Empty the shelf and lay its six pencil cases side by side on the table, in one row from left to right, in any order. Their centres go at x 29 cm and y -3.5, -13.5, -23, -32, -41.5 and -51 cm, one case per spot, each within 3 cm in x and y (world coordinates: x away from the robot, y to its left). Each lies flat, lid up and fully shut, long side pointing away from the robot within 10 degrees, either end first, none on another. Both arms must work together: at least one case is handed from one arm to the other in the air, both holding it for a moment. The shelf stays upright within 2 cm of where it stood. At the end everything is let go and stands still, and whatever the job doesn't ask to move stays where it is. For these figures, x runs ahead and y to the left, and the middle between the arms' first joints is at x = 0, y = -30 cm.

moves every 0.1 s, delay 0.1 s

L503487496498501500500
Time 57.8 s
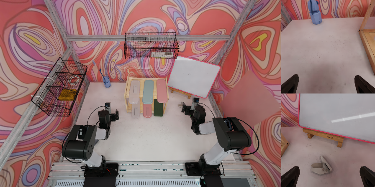C551 R589700386510529595599502489093 L435706377495541591600506502093

L505474492496501500500
L509451486494502499500
L513437484492502498500
L513438478487502498500
L512450472481502499500
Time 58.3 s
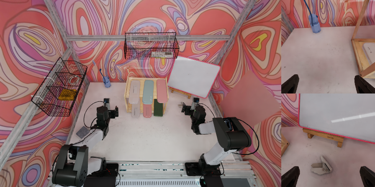C551 R589700386510529595599502489093 L439686375499539592600505499093

L512462467476501500494
L514464465476501500494
L523465467477501500500
L530465469478500500500
L534477476481499500500
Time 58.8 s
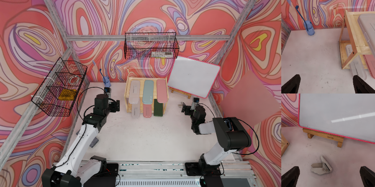C551 R589700386510529595599502489093 L449661369506553585600502492088

L532491483483497501500
L528500486484496502500
L515501491489495502500
L517497496493495501500
L522497498495495500500
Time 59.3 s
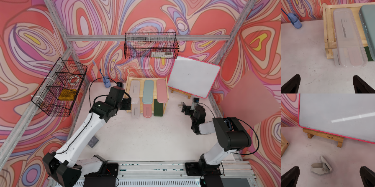C551 R589700386510529595599502489093 L466656365510567573599500486088

L532495503496495500500
L524495502497496500500
L522495503498495500500
L524494503498495500500
L533493505497496500500
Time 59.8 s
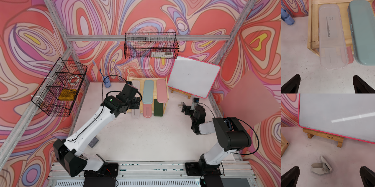C551 R589700386510529595599502489093 L478656366510572569599499487088

L525496503498497500500
L523497503497496501500
L522497502497496501500
L526494505498496500500
L523498502498497501500
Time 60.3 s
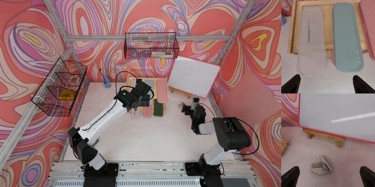C551 R589700386510529595599502489093 L493656368511574566599497486088

L511498501498497502500
L507497501499497502500
L506496501499497502500
L507497501499497502500
L507498501499497502500
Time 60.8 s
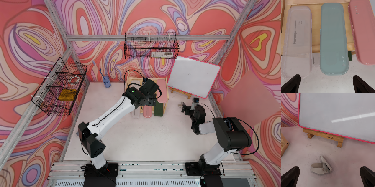C551 R589700386510529595599502489093 L501656369512576564599497486088

L504499501499497502500
L503498501500497502500
L503498501
L504498501500498502500
L502498501
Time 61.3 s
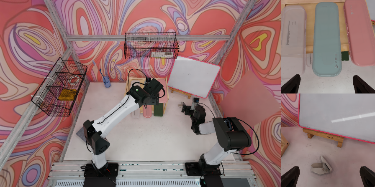C551 R589700386510529595599502489093 L505656370512577563599496486088

L499498501
L497498501
L496497501
L497497501
L497498501
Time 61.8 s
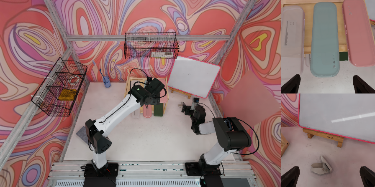C551 R589700386510529595599502489093 L506656370511577563599497487088

L497500500
hold
hold
hold
hold
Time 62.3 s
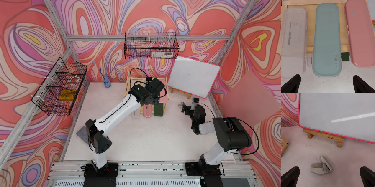C551 R589700386510529595599502489093 L505655370509577563599498488088

hold
L501506506
L502512513
L503521520
L505529525
L504531523
L505528519501502498500
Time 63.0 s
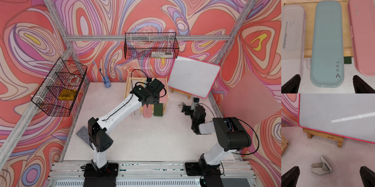C551 R589700386510529595599502489093 L505661374507578563599500490088

L507521514502503497500
L507515512502503496500
L506505509502503496500
L505501507502503496500
L504500505501503497500
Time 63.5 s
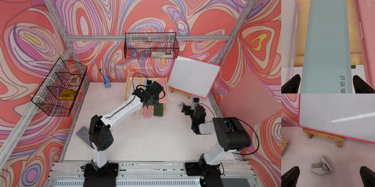C551 R589700386510529595599502489093 L505669378507577563599500489088

L503500503500502498500
L502500503
L501500502
L501499502
hold
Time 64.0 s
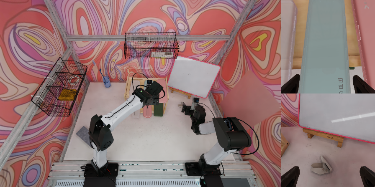C551 R589700386510529595599502489093 L506669378509577563599499488088

L501500500500501499467
L500500500500501500467
L500500500500500500483
L499500499500500500485
L499500499500500500485
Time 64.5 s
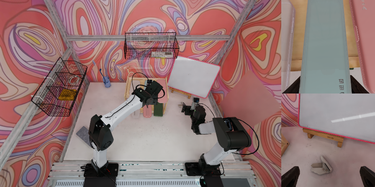C551 R589700386510529595599502489093 L506669379510577563599498487070

L499500499500500500485
L499492497
L498485494
L498477492
L498469492
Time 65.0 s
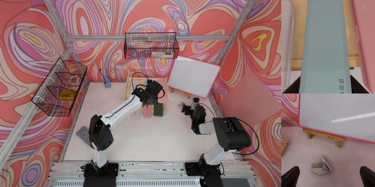C551 R589700386510529595599502489093 L506668379510577563599498487070

L500473494
L499484496
L499495496
L500497497
L501496498
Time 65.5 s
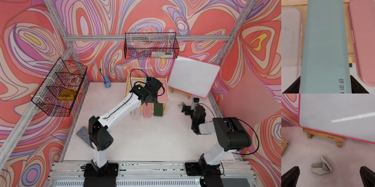C551 R589700386510529595599502489093 L505662377510577563599498487070

L502495499
L502495500
L502496501
hold
hold
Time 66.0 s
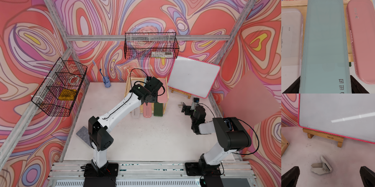C551 R589700386510529595599502489093 L505661377510577563599497487070

hold
R499496492497501501500 L505501487501501500490
R497491484494502501500 L509500472503502500490
R497486476492503502500 L511500460503503500490
R496484472491504503500 L510493455505503498490
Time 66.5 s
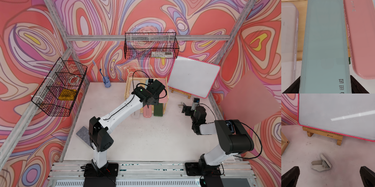C551 R589698384511532594599502488093 L508664372510578562599500485070

R496492469487505503500 L507485459507501495490
R498504474486505502500 L505485471506500495490
R499507473484505502500 L507489470505501495490
R500503472484506502500 L506493469505500496490
R498493469485506502500 L505495462505501497490
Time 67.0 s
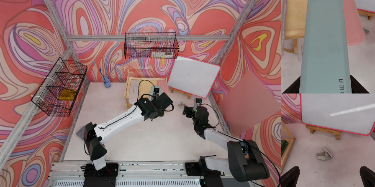C551 R587693374513542590599503484093 L514662356515575564598499479070

R498487477490505502500 L503491470505500497490
R499488476489506502500 L502490469505500497490
R500492473487506502500 L500492469505499497490
R499489469486506502500 L499495463505499499490
R500488474489506502500 L497496469504499499490
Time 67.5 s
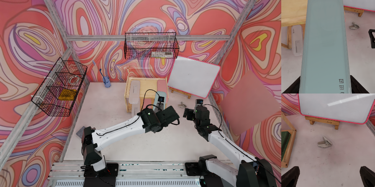C551 R585688365515553583598504480093 L520661341520572567597497475070

R500488472489506502500 L497498470504499499490
R500490469487506502500 L497501469505500500490
R500486465487507502500 L498502465505500500490
R502486473490506501500 L497501473505500500490
R502487470489507501500 L498512484505500499490
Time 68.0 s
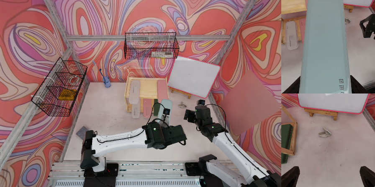C551 R583683355516564575597504476093 L526662325525569568595497469070

R502488467487507501500 L499525492506500500490
R500484463487507501500 L503532494507501499490
R500483464488507501500 L509532496507502496490
R500486465487508501500 L513532500507503494490
R500489466486508501500 L514533506507503494490
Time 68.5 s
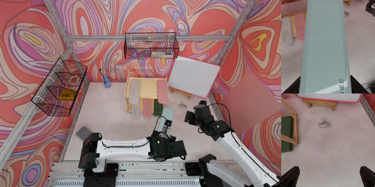C551 R580677346516574565596504472093 L527675320525567570594501466070

R502492473489507500500 L512523506506503495490
R498497477489507499500 L514525507507503495490
R494499479488507499500 L515530506507504496490
R489497482488507500500 L513540506507504498490
R494495486491508500500 L511534506506504499490
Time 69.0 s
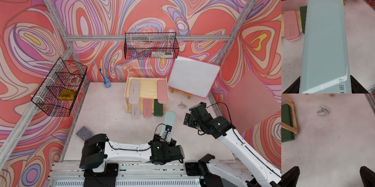C551 R575675338517583554594502467093 L532687320531562572593498462070

R491500490491508499500 L511526506506504498490
R487501493492507500500 L511520506506503497490
R483502496492506500500 L509519505506503498490
R486502497493506500500 L506520504505502499490
R492499496496505501500 L502514504504502500490
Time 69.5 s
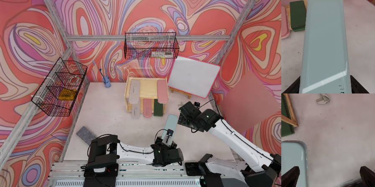C551 R568678337519589542592498462093 L536699321535559573591498458070

R494498497497504501500 L499507504504501500490
R494498497497503501500 L497503504503500500490
R493498499497502500500 L496503504
R493499499497501500500 L494504504
R493498499497501500500 L494504504502500502490
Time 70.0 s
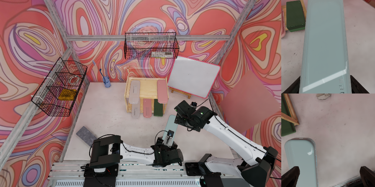C551 R565679337519590538591498459093 L538700321537557573590496457070

R493498499497501500500 L495504503
R494497499 L497501501
R497497498
R499496497
R500495498
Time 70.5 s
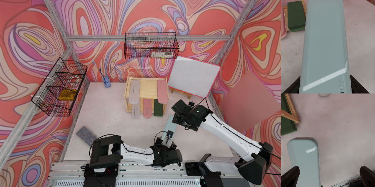C551 R562680338519592536591498458093 L536702321537556574590499456070

R501495498
R501495498
R501495498
R501496498
R502498497
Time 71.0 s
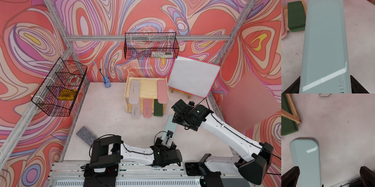C551 R562679338518591536591499458093 L536702321537556574590499456070

R502500498
R502500499
hold
hold
hold
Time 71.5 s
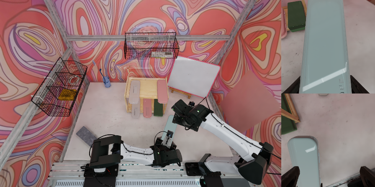C551 R562679337519592535591497458093 L536702321537556574590499456070

R489504507
R478509512
R469516518500501500500
R467518521
R469516522503503502500
R479508517504502503500
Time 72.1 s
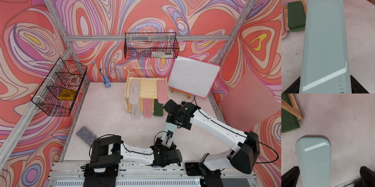C551 R553685341521593532591493459093 L536702321537556574590499456070

R489510515504502503500
R496512513504502502500
R498516513503502501500
R501520510
R503520508
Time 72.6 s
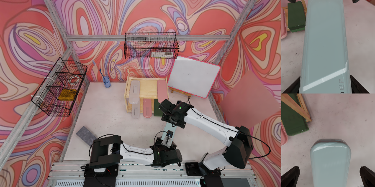C551 R548688345519592534591497458093 L536701321537556574590499456070

R505517508
R506515507
R506515507
R506515506
R506515505
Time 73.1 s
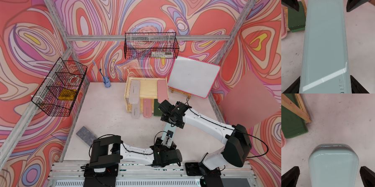C551 R548692347518592535590498456093 L536701321537556574590499456070

R506513504
R506510503
R506508502
R506508501
R506508501
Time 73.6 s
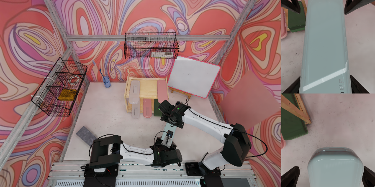C551 R548694348518592535590499456093 L536701321537556574590499456070

R506508501
R505506500
R503504501
R501501501500499499461
R501500501500500500461
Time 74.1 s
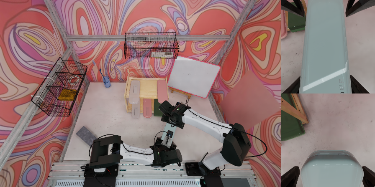C551 R549696348520592534590497457084 L536701321537556574590499456070

R501500500500500500480
R499500500500500500485
R499500500500500500485
R499500500500500500485
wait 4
L501500500500500500515
L501500500500500500515
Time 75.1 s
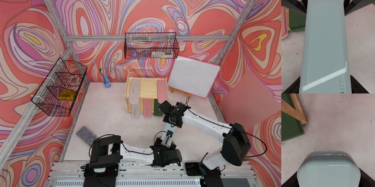C551 R550696348520592534590496457070 L536701322536556575590499457071

L501500500500500500512
R500498500
R500497500
R500498500
R500498500 L497489492
R500498500 L493478483
R500498500 L484467485499499500500
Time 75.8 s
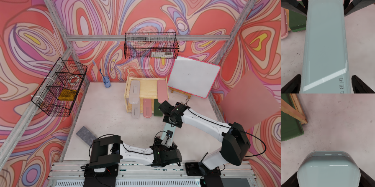C551 R550696348520592534590496457070 L535701321536556574590500456083

R500498500 L478459489499497500500
R500498500 L477468498499495501500
R503501504499498501490 L472477511498493503500
R506504507498496501490 L468484521497492505500
R508508509497493502490 L464484528496491505500
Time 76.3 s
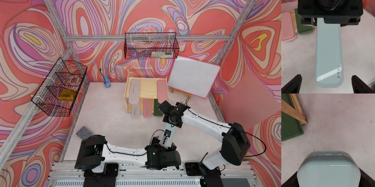C551 R550696349521592534590496457070 L530687317537557573590496457083

R505508506497493502490 L473486522496493504500
R505514507494490502490 L475486519496495503500
R506516510493488503490 L475486520495495504500
R510520514491486503490 L470484525494494504500
R506520509492488502490 L476485520496496504500
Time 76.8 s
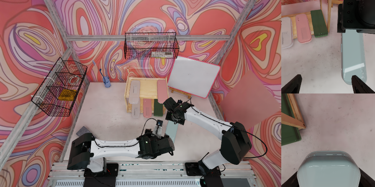C551 R555698354517593533593496463070 L519681328528561574594496467083

R504523508491486502490 L477486519496497504500
R504524509491485503490 L476487520495498504500
R507526513490484503490 L473484526494496504500
R506522510492487503490 L478486520495497503500
R504521510492485503490 L480485519495498503500
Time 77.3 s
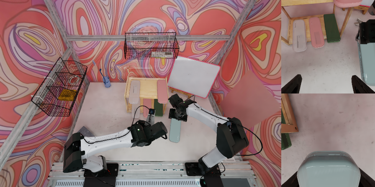C551 R561705359514596526596493474070 L509674338522565573597495476083

R503519512492484504490 L478488520495498504500
R506521515491484504490 L474485527494497504500
R503516514493487504490 L479487520495498503500
R499516512495488505490 L481486519495499503500
R497519511496489505490 L480487520495499503500
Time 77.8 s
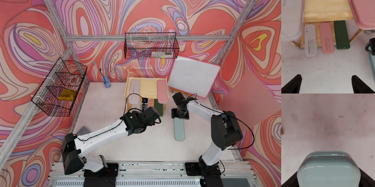C551 R565712363510598518599492488070 L500668349516568571598495482083

R499525511496490505490 L477485526494498503500
R498521510497492504490 L482491521495498504500
R496519507498494504490 L484494520494499504500
R493518505499495504490 L485498520492500505500
R494520503499496504490 L483497523492499505500
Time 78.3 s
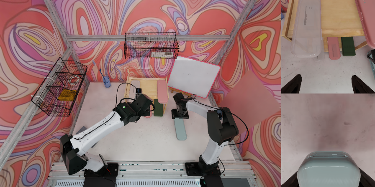C551 R567719366508598516600492496070 L492660358513570570599494488083

R495522500498497504490 L483496522494498504500
R496519497497498504490 L491501512494500504500
R497515496497499504490 L493504509494501504500
R497511496497499503490 L494504509494501503500
R497510495497499503490 L493503510495500503500
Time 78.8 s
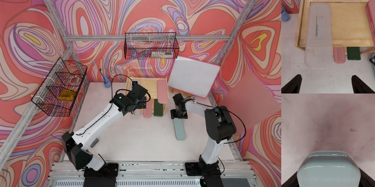C551 R566722368507598517600494498070 L486656365509573567600496491083

R497509494497499503490 L494502509496500502500
R497510494496499503490 L496503508496500502500
R498508494496499502490 L496504507496500502500
R498506496498499501490 L496504508496499502500
R499502498 L496504508496499502500
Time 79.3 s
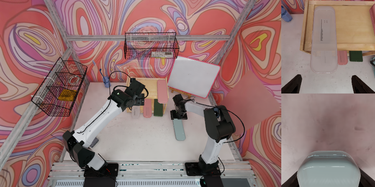C551 R566724367505599515600495498070 L483655368508575566600496492083

L497504507496500502500
L499506505497500502500
L500507503497500502500
L501507502497500502500
L501507502497500502500
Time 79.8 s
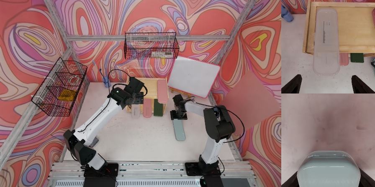C551 R565725367505599514600496499070 L482654370507575566600497493083

L501507502
L501506502
R500500499500500500515 L500503501
R500500499500500501515
R500500499500500501512
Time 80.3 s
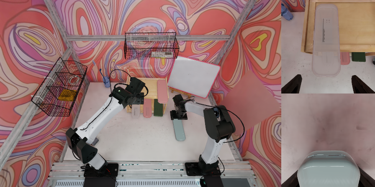C551 R566725367505599515600496499078 L483656370506577564600498493083

hold
hold
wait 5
R500485499 L500509509
R500471499 L500517518
R499456500 L501524522
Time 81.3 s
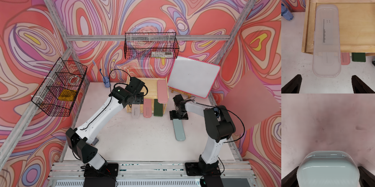C551 R566725366504599514600496499084 L482656371506577563600498494083

R499443504503500500500 L503529520
R498437505505500500500 L505528517
R500452501503500500500 L505518513
R502456498503501499500 L505513511503501498500
R503455497504501499500 L504512509503501498500
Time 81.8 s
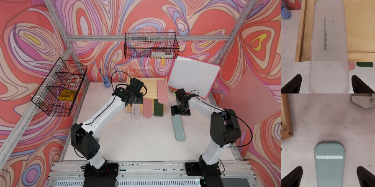C551 R565709368503599517600497499084 L481665377505578562600499494083

R502446499507501499500 L504515508
R502451502508502499500 L503512507
R501449502509502499500 L503507505
R501450500509502498500 L503505504
R501445500509502498500 L502506502
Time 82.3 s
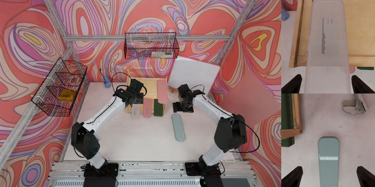C551 R566695367503597522600497498084 L482667379506577564600498493083

R501453501509502499500 L501506501
R501451501509502499500 L501507501
R502451499509503499500 L501505501
R501444499510503499500 L501501501
R501451499509503499500
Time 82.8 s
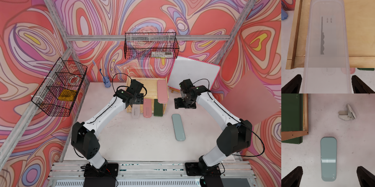C551 R565681368504595530600497498084 L482669379506577564600498493083

R497451498510503499500
R492452497511503499500
R488447497512503499500
R492455498511504500500
R485461498512505500500
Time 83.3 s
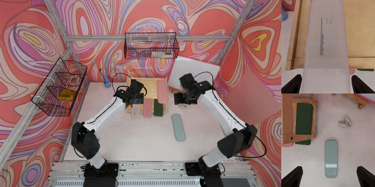C551 R561666368504592540600497498084 L483669379506576564600498493083

R477468497513505500500
R467467498515505500500
R477470501514505501500
R477476505514507501500 L500501500499500500471
R472484507514507501500 L500501500499500500471
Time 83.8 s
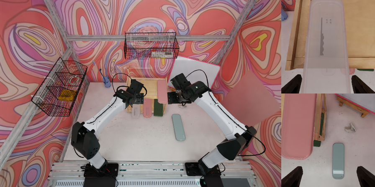C551 R550659365504587549600496499084 L483669379506576564600498493077

R465486508515507502500 L500501500499500500485
R468489509513506502500 L500501500499500500486
R475490511512507503500 L500496498499500500485
R479489512511507502500 L500492497
R479488510511506503500 L500489497
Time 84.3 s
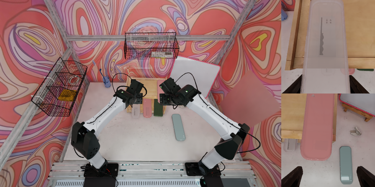C551 R539659365506582557600495497084 L483669379506577564600497493070

R480489509511505503500 L499487496
R485487509510505503500 L500487497
R492487509508505503500 L500485497
R496489509507505502500 L501483498
R497488508506504502500 L501481498
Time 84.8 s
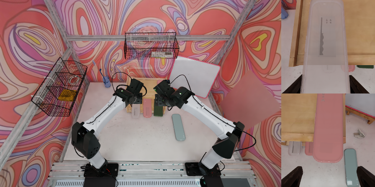C551 R533659365506579561600496495084 L482667378506578562600498493070

R497487507506504502500 L502481498
R497488507505503502500 L502482498
R497488507505503502500 L501484498
R498489505505502502500 L501487499
R499493503503502501500 L501489499
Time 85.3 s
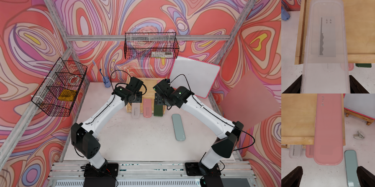C551 R533658367507577563600497493084 L482664378506578562600498493070

R499496502 L502490500
R500497501 L502490500503499499490
L502489501503499499490
R500502499 L502489501503499499490
R500502499 L501490501503499499490
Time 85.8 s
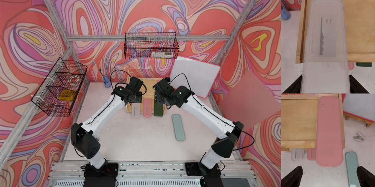C551 R532656368507576565600498491084 L481663377506578562600498493070

R500502499 L501494501
R500502499 L499497500
L499497501
L499497501
L499497500
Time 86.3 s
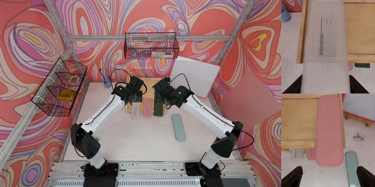C551 R532656368507576565600498491084 L482662378506577563600498493070

L500498500
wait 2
L488498493
L477498486501499500490
L466498478
L460497475
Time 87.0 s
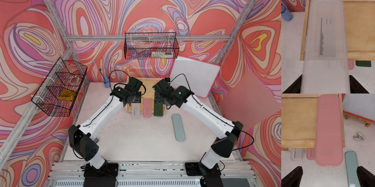C551 R532656367508576564600498491084 L479661375505577563600499494070

L459498476501500499490
L475501484
L477504484
L475507482499503500490
L466509477498502500490
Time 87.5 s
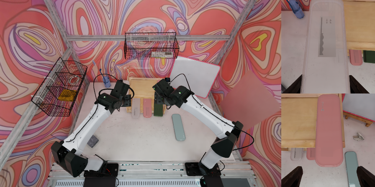C551 R532656367508576564600498491084 L464658367503575566600498498070

L476504482
L480510481499504500490
L481522478498504501490
L474531474497503501490
L480533477499503500490
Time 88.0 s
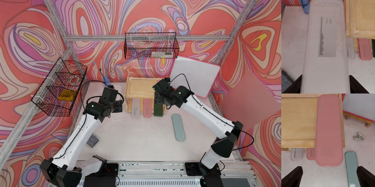C551 R532656367508576564600497491084 L452662358501576565600499500070

L490535482501504499490
L497541485501505498490
L500530493501504498490
L500529495502503498490
L501529495503503498490
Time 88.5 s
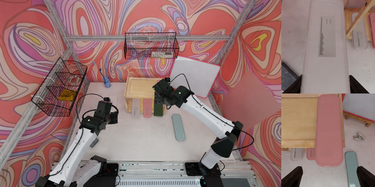C551 R532656367508576564600497491084 L446675349500577564600500500070

L499540489502503498490
L500530492501502498490
L500529494502502498490
L500531494503502498490
L498541489502502498490
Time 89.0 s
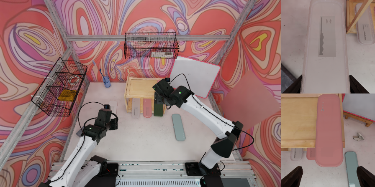C551 R532656367508576564600497491084 L444687345501577564600499500070

L499531492
L499529493502502498490
L499531493503502498490
L498541488502502498490
L499531491
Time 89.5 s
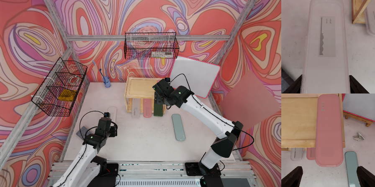C551 R532656367508576564600498491084 L442701339500576565600499501070

L501528495502503499490
L502526499503503498490
L502530497502502499490
L501527497
L502516500502502498490
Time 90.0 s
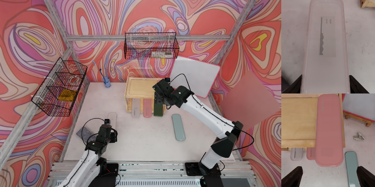C551 R532656367507576564600498491084 L441713335500577564600499501070

L502513502503502498490
L503514502502502498490
L503516501
L503515501
L503514500
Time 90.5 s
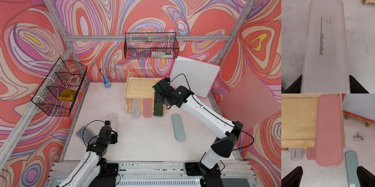C551 R532656367507576564600498491084 L441717335500575566600499501070

L503514500
L503514500
L503513499
L503510499
L503507499
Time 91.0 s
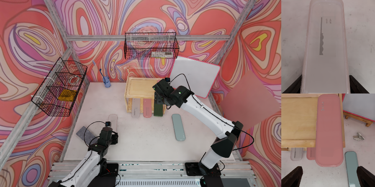C551 R532656367507576564600498491084 L441721336500575566600499501070

L503506499
L502506498
L502507497
L502506497
L502504498
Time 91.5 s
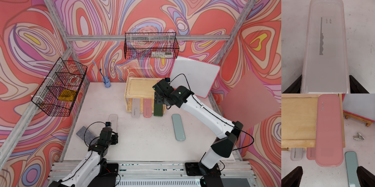C551 R532656367507576564600498491084 L441722336501575566600498500070

hold
L500500500500501500515
L500500500500500501515
L499501499500500501513
hold
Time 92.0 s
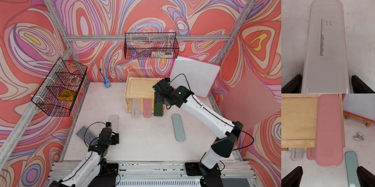C551 R532656367507576564600498491084 L442722336503574567600497499083

L498502498
L499502498
L499501498
L498501499
L499501499
L499502498
hold
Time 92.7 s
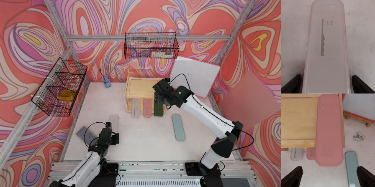C551 R532656367507576564600498491084 L441722336502574567600498499084

hold
L500502498
hold
L500488499
L500474499
L504457504
L508446509
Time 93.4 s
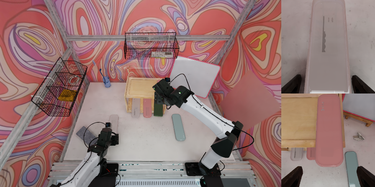C551 R532656367507576564600498491084 L441719335502575566600499499084

L517462514500500499500
L524482516499499500500
L525495517
L527492525503496498500
L531482536509495496500
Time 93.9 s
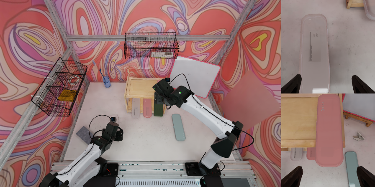C551 R532656367507576564600498491084 L450712338503579562600502493084

L536478543512495495500
L528479535511495494500
L527480535511495494500
L530482535510496495500
L537484539509497496500
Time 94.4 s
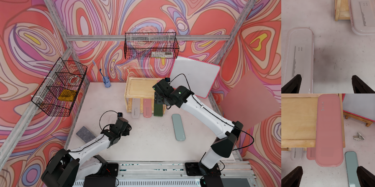C551 R532656367507576564600498491084 L460711348502576565600502495084

L530484531508497495500
L528483532509497495500
L527484531508497495500
L530487531507497496500
L528487528507498496500
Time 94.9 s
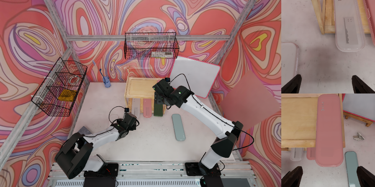C551 R532656367507576564600498491084 L471710357502574568600502495084

L520487522506498496500
L516488519506497496500
L515489518505497497500
L516490517505498497500
L514490517504498497500
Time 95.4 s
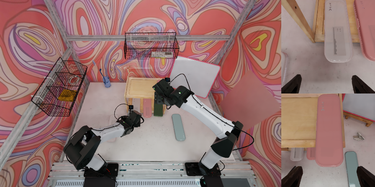C551 R532656367507576564600498491084 L477709362502572570600501496084

L513490515504498497500
L512491515504498497500
L512491514504499497500
L512492514504499497500
L510491512504498497500
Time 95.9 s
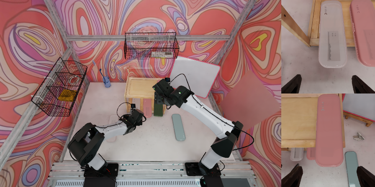C551 R532656367507576564600498491084 L480709365503571570600501496084

L509491511504498497500
L507491510504498497500
L506492509503498497500
L505492509503499498500
L505491509503499498500
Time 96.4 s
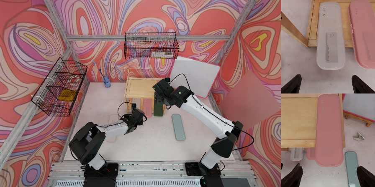C551 R532656367507576564600498491084 L481708365503571571600500496084

L504493508503499498500
L502496505
L501499502
hold
hold
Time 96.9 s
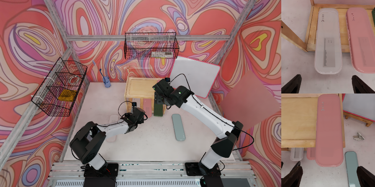C551 R532656367507576564600498491084 L483707367503569573600498497084

hold
L501504508
L502509515
L503516523
L503520527
L503520525
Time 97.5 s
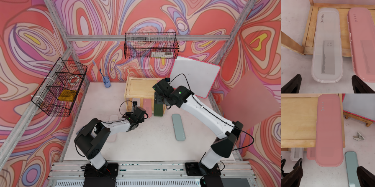C551 R532656367507576564600498491084 L483710372501569572600499499084

L505518520501503499500
L505514515501504498500
L505511512501504498500
L505505509501503498500
L505502506501503499500
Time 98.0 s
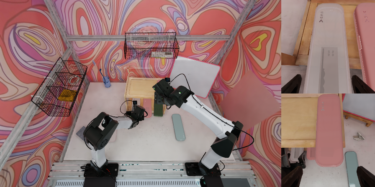C551 R532656367507576564600498491084 L483718378501569573600499499084

L504500503500503499500
L503501501500503500500
L502502499499503500500
L501502499499503500500
L501503499
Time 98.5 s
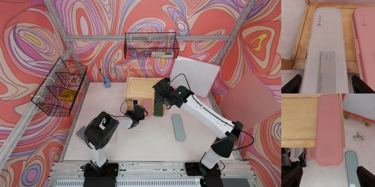C551 R532656367507576564600498491084 L484717380502567574600498498084

L500503499
L499502499499501500468
L499503498499500500468
L499502498499500500483
L499502498499500500485
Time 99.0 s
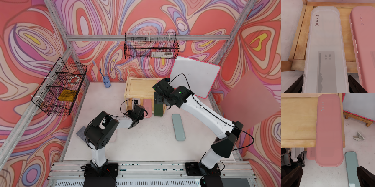C551 R532656367507576564600498491084 L484717380504568574600498497068

L499502498499500500485
L499502498499500500485
L499497494
L499491491
L499485487
L498480483
L498481488
L500485492
L500490495
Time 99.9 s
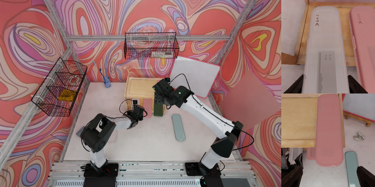C551 R532656367507576564600498491084 L484715377504569572600498496068

L499492496
L500491497
L500491499
L500493500
L499496501
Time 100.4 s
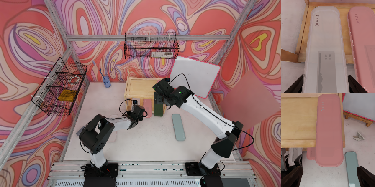C551 R532656367507576564600498491084 L484713376505569572600498496068

L498499501
L498499501
hold
hold
hold
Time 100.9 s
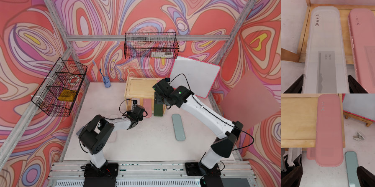C551 R532656367507576564600498491084 L483713376504569573600498497068

hold
L500500486
L500500472
L500500460
L500500457
L498501457
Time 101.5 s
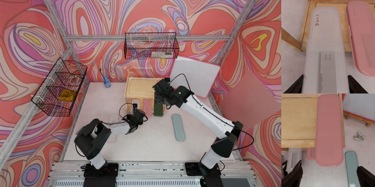C551 R532656367507576564600498491084 L484712367505568573600498495068

L496502470
L495503470499497501490
L495503467499497501490
L493504458499497501490
L494504466499497501490
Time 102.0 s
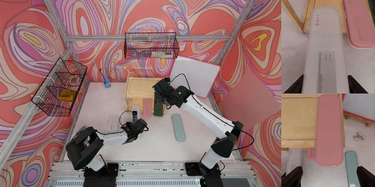C551 R532656367507576564600498491084 L484711352506568573600497494068

L490504468499496502490
L487505465499496502490
L484505461499496503490
L472505471499496503490
L457505484500495503490
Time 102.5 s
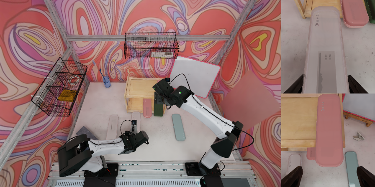C551 R532656367507576564600498491084 L484711337509568573600495492068

L455505494500495504490
L460509501501497505490
L469512505500500505490
L473515506500501506490
L483511506500503503490
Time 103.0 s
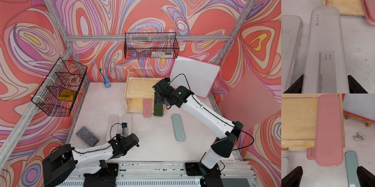C551 R532656367507576564600498491084 L468713334503567575600497500068

L496511504500505501490
L502512503499505500490
L506513501499504500490
L506513502499503500490
L505513501
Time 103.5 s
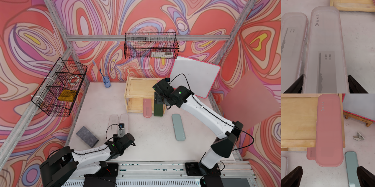C551 R532656367507576564600498491084 L464717335502566575600499498068

L504512501
L504511501
L504510501
L503507501
L503505501
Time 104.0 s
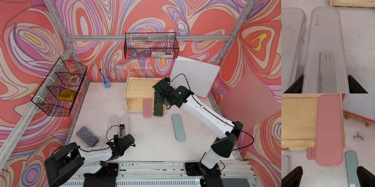C551 R532656367507576564600498491084 L464721336503566575600498498068

L503504500
L502505500498502501490
L501505499498502501490
L501505499
L501503499
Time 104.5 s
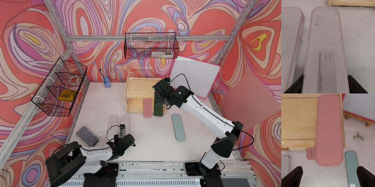C551 R532656367507576564600498491084 L465721336504566575600498497068

L501502500
L500502499499500500515
L499502499499500500515
L499502499499500501512
L499501499
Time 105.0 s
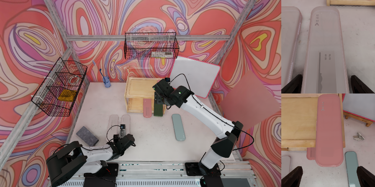C551 R532656367507576564600498491084 L465722336504566575600498496081

hold
hold
hold
hold
hold
hold
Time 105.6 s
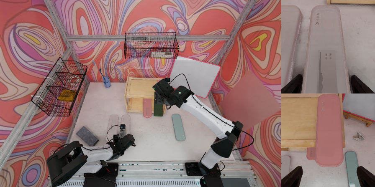C551 R532656367507576564600498491084 L465722336504567574600499496081

hold
hold
hold
L500498501
R501508507 L500484501
R501517515 L500469501
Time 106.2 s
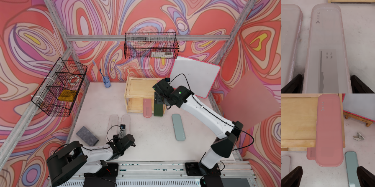C551 R532656367507576565600498491084 L464722335503567574600500496081

R501525518 L497457502
R501530518 L491455501
R501529518499500500500 L483464496497500504500
R500523514 L471475494495501506500
R500519512 L464482494494502506500
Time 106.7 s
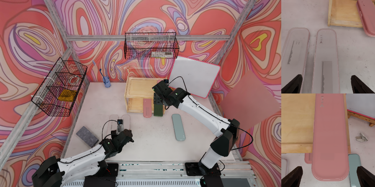C551 R532664372507576564600498491084 L463704338506563578600494498081

R500516509 L460486495494503506500
R501513508 L474491495495505505500
R502510506 L478489495496508504500
R502508504 L477486497496509503500
R503508503 L470481499497507502500
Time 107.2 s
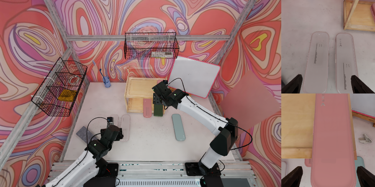C551 R531667374506576565600500491084 L447698337499565576600498503081

R503509502 L482482499499509501500
R503508502 L489484499499512500500
R502505501 L491486499499513500500
L489483501500511499500
L498484503502511499500
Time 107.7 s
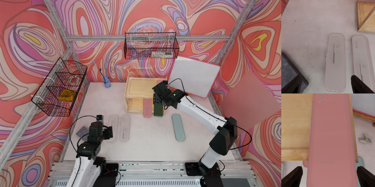C551 R532669375507576564600498491084 L433693336496568574600499507081

L510489503502512499500
L513493503502511499500
L511493504502508499500
R500500500500501500468 L508492504503506499500
R500499500500501500468 L507492505503505499500
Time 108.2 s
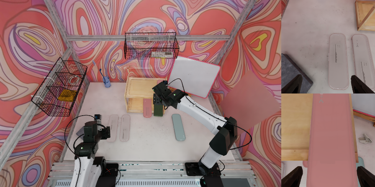C551 R532669375507576564600498492077 L432692336500568573600499501081

R500499500500501500483 L505492504503504499500
R500499500500500500487 L503493504503502499500
R500499500500500500487 L502495503
R500499500500500500487 L500497503
R500493498 L499498502
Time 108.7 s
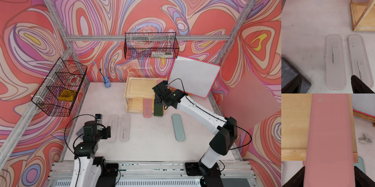C551 R532669375507576564600498492067 L434690337503567574600498497081

R500488497 L499498502
R500484496
R499482496
R500483496
R500485496
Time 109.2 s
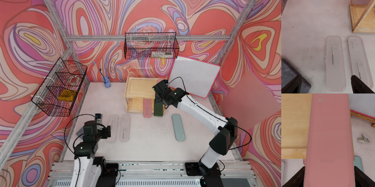C551 R532666374507577563600498492067 L434690337503566575600498497081

R500485497
R500485497
R499486498
R499489498
R499491498
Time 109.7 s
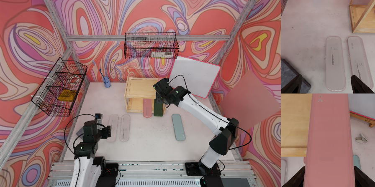C551 R533663373507577563600497491067 L434689337503566575600498497081

R498493499
R498493500
R497493500
R497492500
R497493500
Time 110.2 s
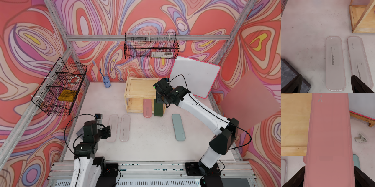C551 R533663373508577563600497491067 L434689337503566575600498497081

R498495500
hold
hold
hold
hold
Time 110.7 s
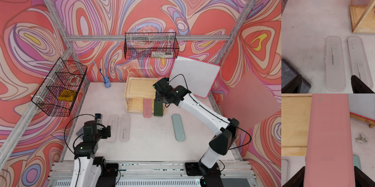C551 R532661373507577564600498491067 L434689337503566575600498497081

hold
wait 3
R493500488
R487500477
R481501466
R482501461
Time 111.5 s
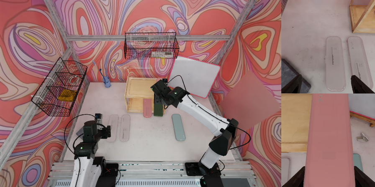C551 R528661369506576564600498493067 L434689337503566575600498497081

R486500459499501500490
R489499459
R491499459
R491497459500503500490
R498496473501503500490
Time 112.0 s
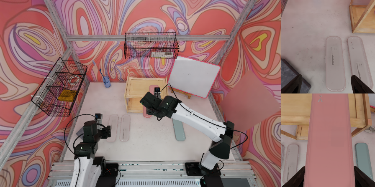C551 R517663353504577563600497496067 L434689337503566575600498497081

R497495474501504500490
R494495472501504500490
R490496467501503500490
R492501474
R493510477500503497490
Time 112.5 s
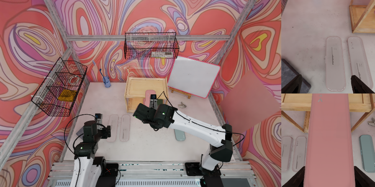C551 R511660340502577564600500497067 L434689337503566575600498497081

R492514477500503497490
R487516473500503497490
R484525474
R485531481501502498490
R488537488501502498490
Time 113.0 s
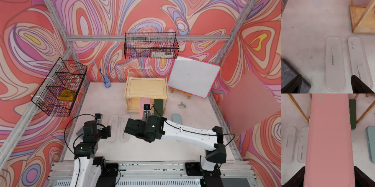C551 R503666329502577564600499498067 L434689337503566575600498497081

R490543496
R489547501
R489548505501501499490
R493534505
R493533506
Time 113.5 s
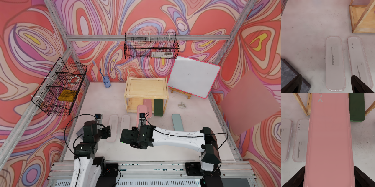C551 R498682326504577563600498497067 L434689337503566575600498497081

R492536507502499500490
R493546508
R496538507
R495537507
R493536508
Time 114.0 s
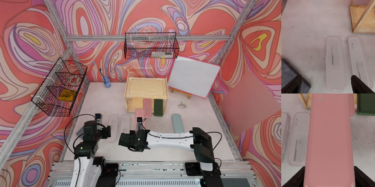C551 R494695327502577564600499498067 L434690337503566575600498497081

R494544508501498498490
R498537507501498497490
R500536506501498497490
R500531506
R501532506
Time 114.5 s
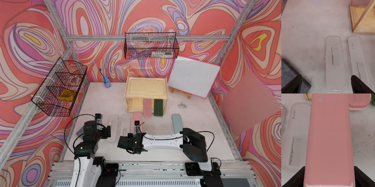C551 R489707328500577564600500499067 L434690337503566575600498497081

R504532506500499496490
R506524505500500496490
R507520505500500496490
R509518505500500496490
R511520504500500496490
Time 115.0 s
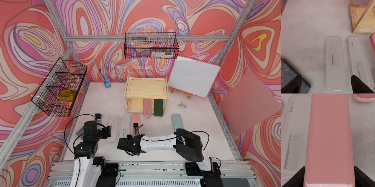C551 R487714328499577564600502500067 L434690337503566575600498497081

R512521504500500495490
R512520504500500495490
R511519504500500495490
R512519504500500495490
R512517504500500495490
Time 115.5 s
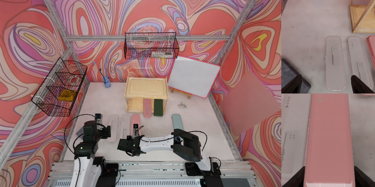C551 R487718329498576564600502500067 L434690337503566575600498497081

R513514504500500495490
R513511504500500495490
R513510504500500495490
R513509504500500495490
R513510504500500494490
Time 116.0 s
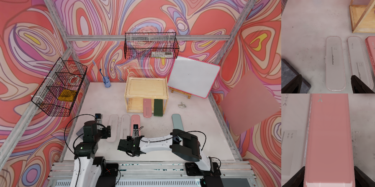C551 R487720329498576564600502500067 L434690337503566575600498497081

R511508503500500495490
R507504503500500497490
R505502501
R503501501500500499516
R501499500500500499516
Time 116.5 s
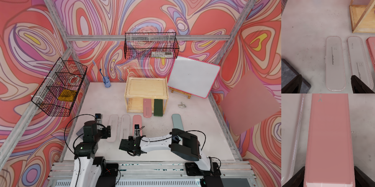C551 R490722329501577564600498500068 L434690337503566575600498497081

R500499500500500500513
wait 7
R499487499
R499474499
R502459502
R503444505
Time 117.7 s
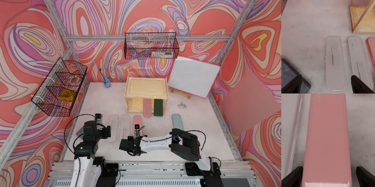C551 R491721330503577564600496500082 L434690337503566575600498497081

R513448514502502503500
R524461522503503502500
R526478521503502500500
R531491523503502498500
R529493524504501500500
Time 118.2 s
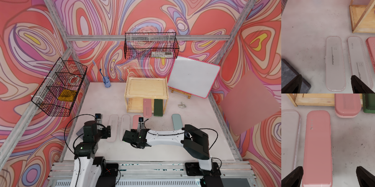C551 R498709336505576565600497496082 L434690337503566575600498497081

R529490527505502502500
R528485531506502504500
R526484532507502505500
R525485531507501504500
R525487531507501503500
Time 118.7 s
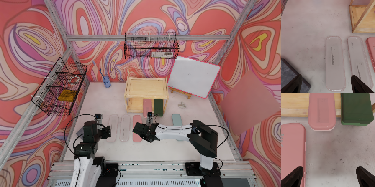C551 R513710347511574566599494491082 L434690337503566575600498497081

R521487529507501503500
R518487526507500504500
R513486521506500504500
R506486515506499504500
R502486513505499504500
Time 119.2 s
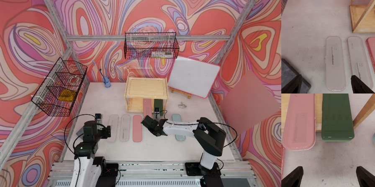C551 R524710356514571569599494487082 L434690337503566575600498497081

R502488511505499504500
R504488511504499504500
R504488509504500504500
R503488509504499504500
R501489508503499504500
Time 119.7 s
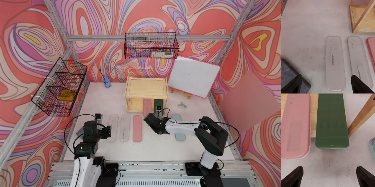C551 R527710360514570570599494486082 L434690337503566575600498497081

R502489508503499504500
R501489507503500504500
R499489504503499504500
R496490502502499504500
R496490501502499504500
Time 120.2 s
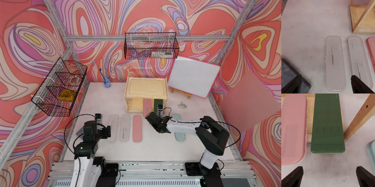C551 R529710362515569571599494485082 L434690337503566575600498497081

R495490502502499505500
R495490502502499504500
R495489502502499504500
R496491501502499504500
R496494500501499503500
R498498500
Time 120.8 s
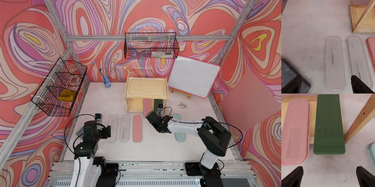C551 R529707363512568573599497486082 L434690337503566575600498497081

R499502499
R500502499
R500502499
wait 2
R503505509
R504508518
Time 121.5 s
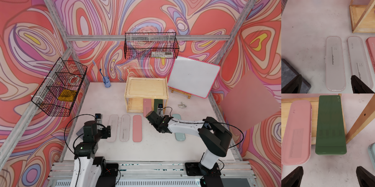C551 R528707363511568573599498486082 L434690337503566575600498497081

R506515527
R504523530
R499528526
R495526521
R492520518502498501500
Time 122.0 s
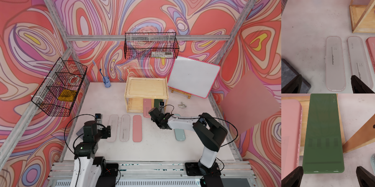C551 R532713371513568572599498485082 L434690337503566575600498497081

R495520515
R496515511
R496507507
R495504505
R496504504
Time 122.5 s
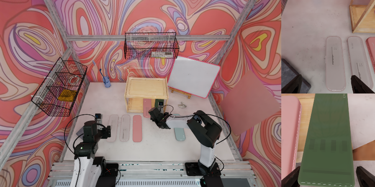C551 R531718375512568573599498486082 L434690337503566575600498497081

R497505503
R497505503
R498504503
R498502503
R498498503500500501474
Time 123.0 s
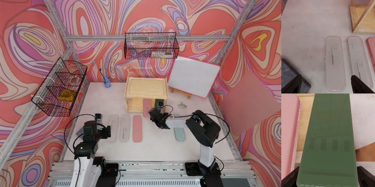C551 R531719375512568573599497486082 L434690337503566575600498497081

R498498502501500501474
R499499501500500501486
R500499501500500500486
R500499501500500500486
R498493497
R496488493
R495483489
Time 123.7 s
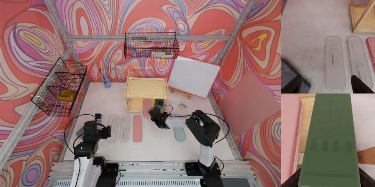C551 R530719375511568572599498486071 L434690337503566575600498497081

R496478487
R496478488
R497480492
R499483497503502501490
R501486498503502501490
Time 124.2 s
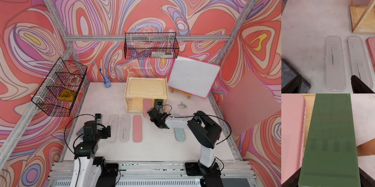C551 R529717373511570571599497488071 L434690337503566575600498497081

R501486498503502501490
R500485499503502501490
R500487499503502501490
R500491500503501501490
R500496500
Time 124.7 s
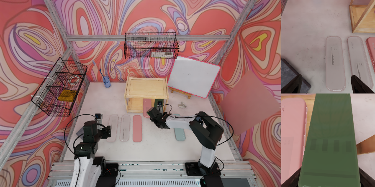C551 R529714372512568572599498486071 L434690337503566575600498497081

hold
hold
hold
hold
R497500487
R495500475
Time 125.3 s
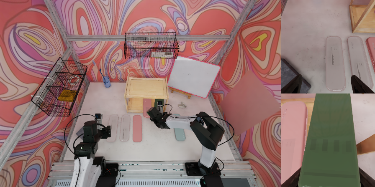C551 R529713372512567573599498486071 L434690337503566575600498497081

R493499462
R495501456
R499503457498503498490
R503504457497504497490
R505505456497504497490
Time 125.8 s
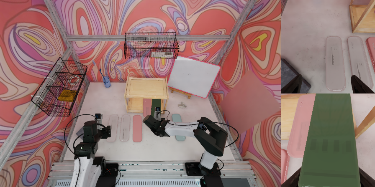C551 R522710358507566574599501489071 L434690337503566575600498497081

R507505456497504496490
R507505455498504496490
R508505455498504496490
R509504457498504495490
R519504461499502495490
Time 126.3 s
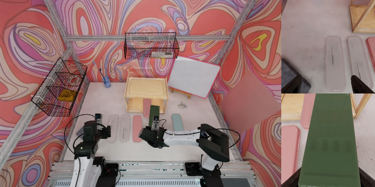C551 R518710340506568573599502490071 L434690337503566575600498497081

R528505465499500495490
R543506480500497495490
R551509493500494494490
R548510501500493494490
R537514506499492495490
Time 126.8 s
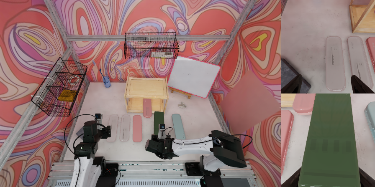C551 R529711329503568573600501494071 L434690337503566575600498497081

R524518505499492496490
R519523503498492496490
R513521502497492497490
R507518501497494498490
R501516501498495499490
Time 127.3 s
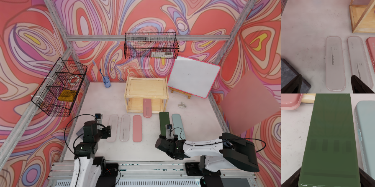C551 R540716331500567574600499500071 L434690337503566575600498497081

R500516500498496498490
R502519499497497497490
R505521498497498496490
R506522498496499496490
R507521498496499496490
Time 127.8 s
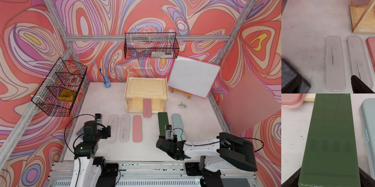C551 R538718331497566575600502503071 L434690337503566575600498497081

R506518498497499496490
R506515498497499496490
R507513498497499495490
R507512498497499495490
R508512498496499495490
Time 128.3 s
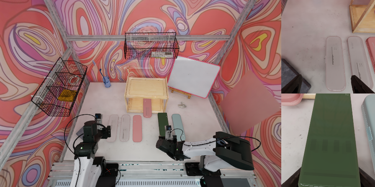C551 R538720331496566575600503503071 L434690337503566575600498497081

R508512498496499495490
R507511497497499495490
R505508498498499496490
R502504498499499498516
R501501499499500499516
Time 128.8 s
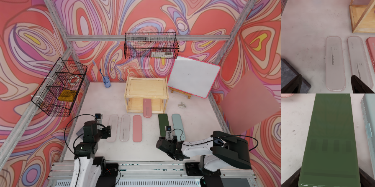C551 R540723331498568573600498504073 L434690337503566575600498497081

R500500500499500500512
hold
hold
hold
hold
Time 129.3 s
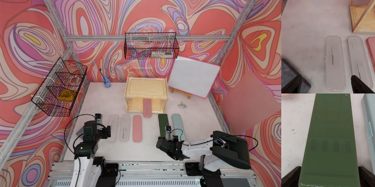C551 R540723331498569573600498504086 L434690337503566575600498497081

hold
hold
hold
hold
hold
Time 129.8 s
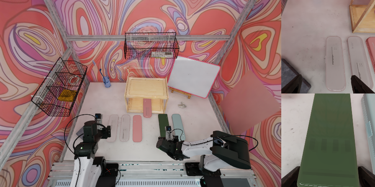C551 R540723331499569572600497504086 L434690337503566575600498497081

hold
R499484500
R499469501
R494455505
R492452509
R488471516499502496500
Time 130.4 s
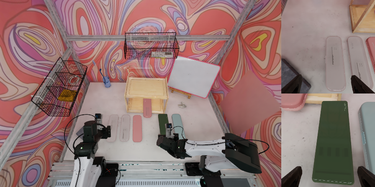C551 R538712332496568574600502504086 L434690337503566575600498497081

R484490522498502494500
R480502526498502494500
R475506528498502495500
R470501530
R467499532500501500500
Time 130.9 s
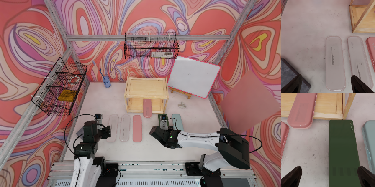C551 R530707343502569573600498499086 L434690337503566575600498497081

R475500524
R475501524500501500500
R474502524
R472502527500502500500
R477503523
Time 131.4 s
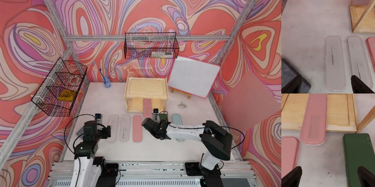C551 R519706354503568573600499496086 L434690337503566575600498497081

R486504514
R490505511
R491506510499501498500
R489506510
R490506509
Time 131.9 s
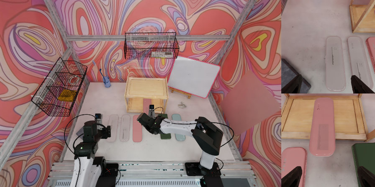C551 R513705360504568573600499495086 L434690337503566575600498497081

R492506507
R493505507
R493505508
R493506508499501499500
R494506506
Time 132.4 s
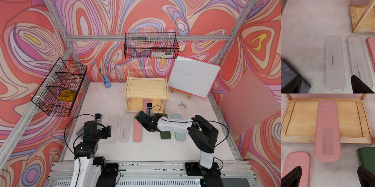C551 R510705363505568573600499494086 L434690337503566575600498497081

R496507503
R498507501
R498507500
R498507500
R498507501
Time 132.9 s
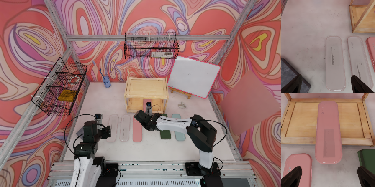C551 R509705364506568573600499494086 L434690337503566575600498497082

R498506501
R498503501
hold
R499499500
R499499500
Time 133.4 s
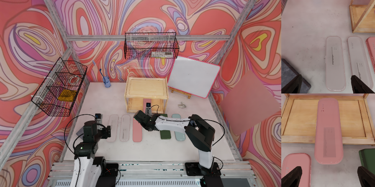C551 R509707364506569572600497494086 L434690337503566575600498497082

hold
R500504508
R500509515
R500516524
R500521529
R498521526
R496519521502498501500
R494514515502497501500
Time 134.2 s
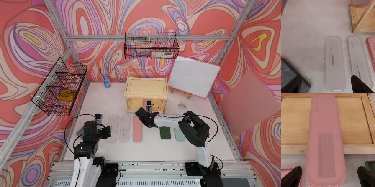C551 R510715373509570571600497491086 L434690337503566575600498497082

R494510513502497501500
R495505509502498501500
R496501507
R497499504
R497498503
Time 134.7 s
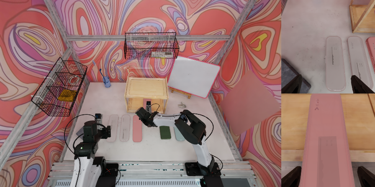C551 R510719376507569572600498492086 L434690337503566575600498497082

R498499502
R498500502
R499500502
hold
R500500500500499500467
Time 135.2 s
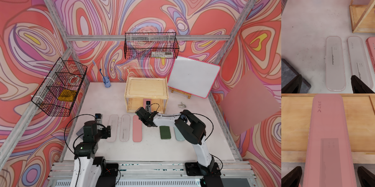C551 R509719377506569573600498493086 L434690337503566575600498497082

R500501500500500500467
R500501499500500500483
R501501499500500500485
R501501500500500500485
R501501500500500500485
R501495496
R501490492
R501484488
R502478485
R504479487
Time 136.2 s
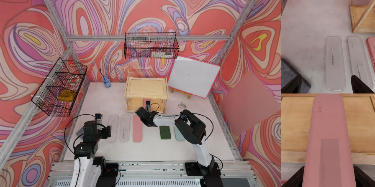C551 R509718376506569572600498494069 L434690337503566575600498497082

R502480489
R502483493
R503486494
R502485495
R501485495
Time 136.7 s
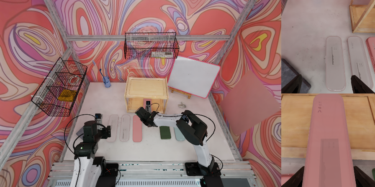C551 R509717375507570571600497494069 L434690337503566575600498497082

R501486496
R501491497
R503498499
R503502499
R502502500
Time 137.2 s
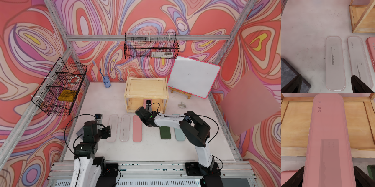C551 R509713374506569573600499493069 L434690337503566575600498497082

hold
hold
hold
R499501489
R499501477
R498501463
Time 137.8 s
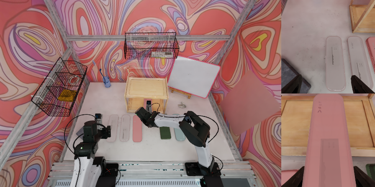C551 R510714372507569572600497493069 L434690337503566575600498497082

R497497457
R498495460
R501496461
R503498461500503501490
R504499461499503500490
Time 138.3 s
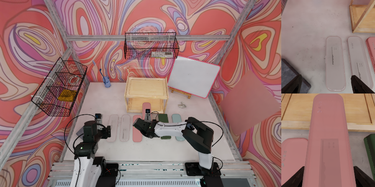C551 R508714355505569573600498496069 L434690337503566575600498497082

R505499460499503500490
R507499459500503500490
R508500461500503499490
R516500469501502499490
R524500476502501499490
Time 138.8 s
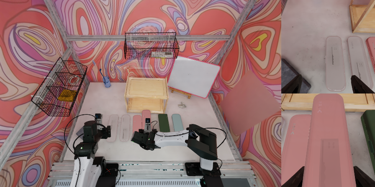C551 R507713338503569572600499497069 L434690337503566575600498497082

R528506489
R522510498502500500490
R513512503
R506513504
R499509504
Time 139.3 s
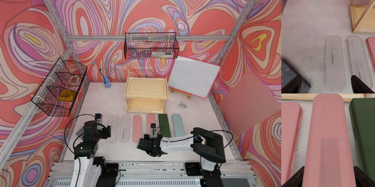C551 R516717332504569573600497497069 L434690337503566575600498497082

R497509504
R499511504
R502514503501499497490
R504517503501499496490
R505519503500499495490
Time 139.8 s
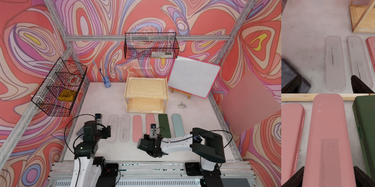C551 R515718333501568574600502497069 L434690337503566575600498497082

R505515503500499495490
R504512503500500496490
R504509503500500496490
R505510502500500496490
R505510502500500496490
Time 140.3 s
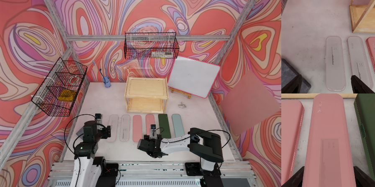C551 R514720333500568574600502498069 L434690337503566575600498497082

R505510502500500495490
R505508502500500496490
R504504502
R502501502500500499515
R501501501500500499515
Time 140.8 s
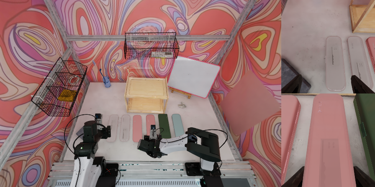C551 R515722333502567574600499498070 L434690337503566575600498497082

R500500500500500499512
hold
hold
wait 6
R498499500
R498499500
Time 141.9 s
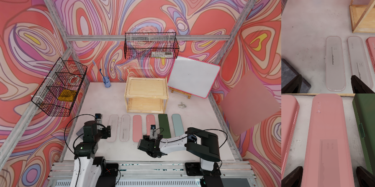C551 R516723334503567574600498498082 L434690337503566575600498497082

hold
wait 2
R500491499
R500480499
R501463500
R503448500
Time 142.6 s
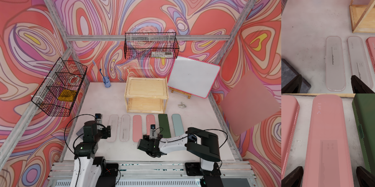C551 R516721334504567574600496498082 L434690337503566575600498497082

R508438500
R515439499
R520451498
R521461499499500497500
R516477499499500497500
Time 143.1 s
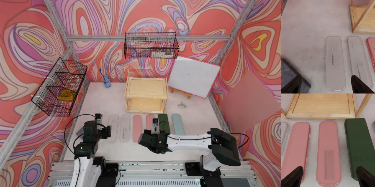C551 R517700334501566575600501497082 L434690337503566575600498497082

R511487499
R507493499
R504494500
R502493501
R501493501
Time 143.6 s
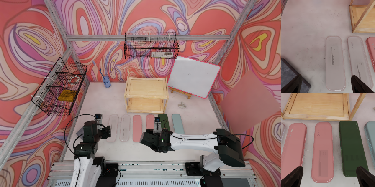C551 R520697333504567574600497497082 L434690337503566575600498497082

R501493501
R500495500
R500498500
hold
hold
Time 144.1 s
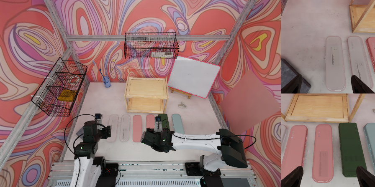C551 R520695334503567575600499497082 L434690337503566575600498497082

hold
hold
hold
hold
hold
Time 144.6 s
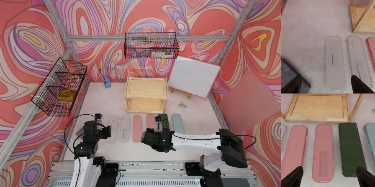C551 R520695333503567574600499497082 L434690337503566575600498497082

hold
hold
hold
hold
hold
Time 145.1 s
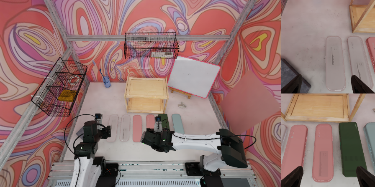C551 R520695333503567574600499497082 L434690337503566575600498497082

done
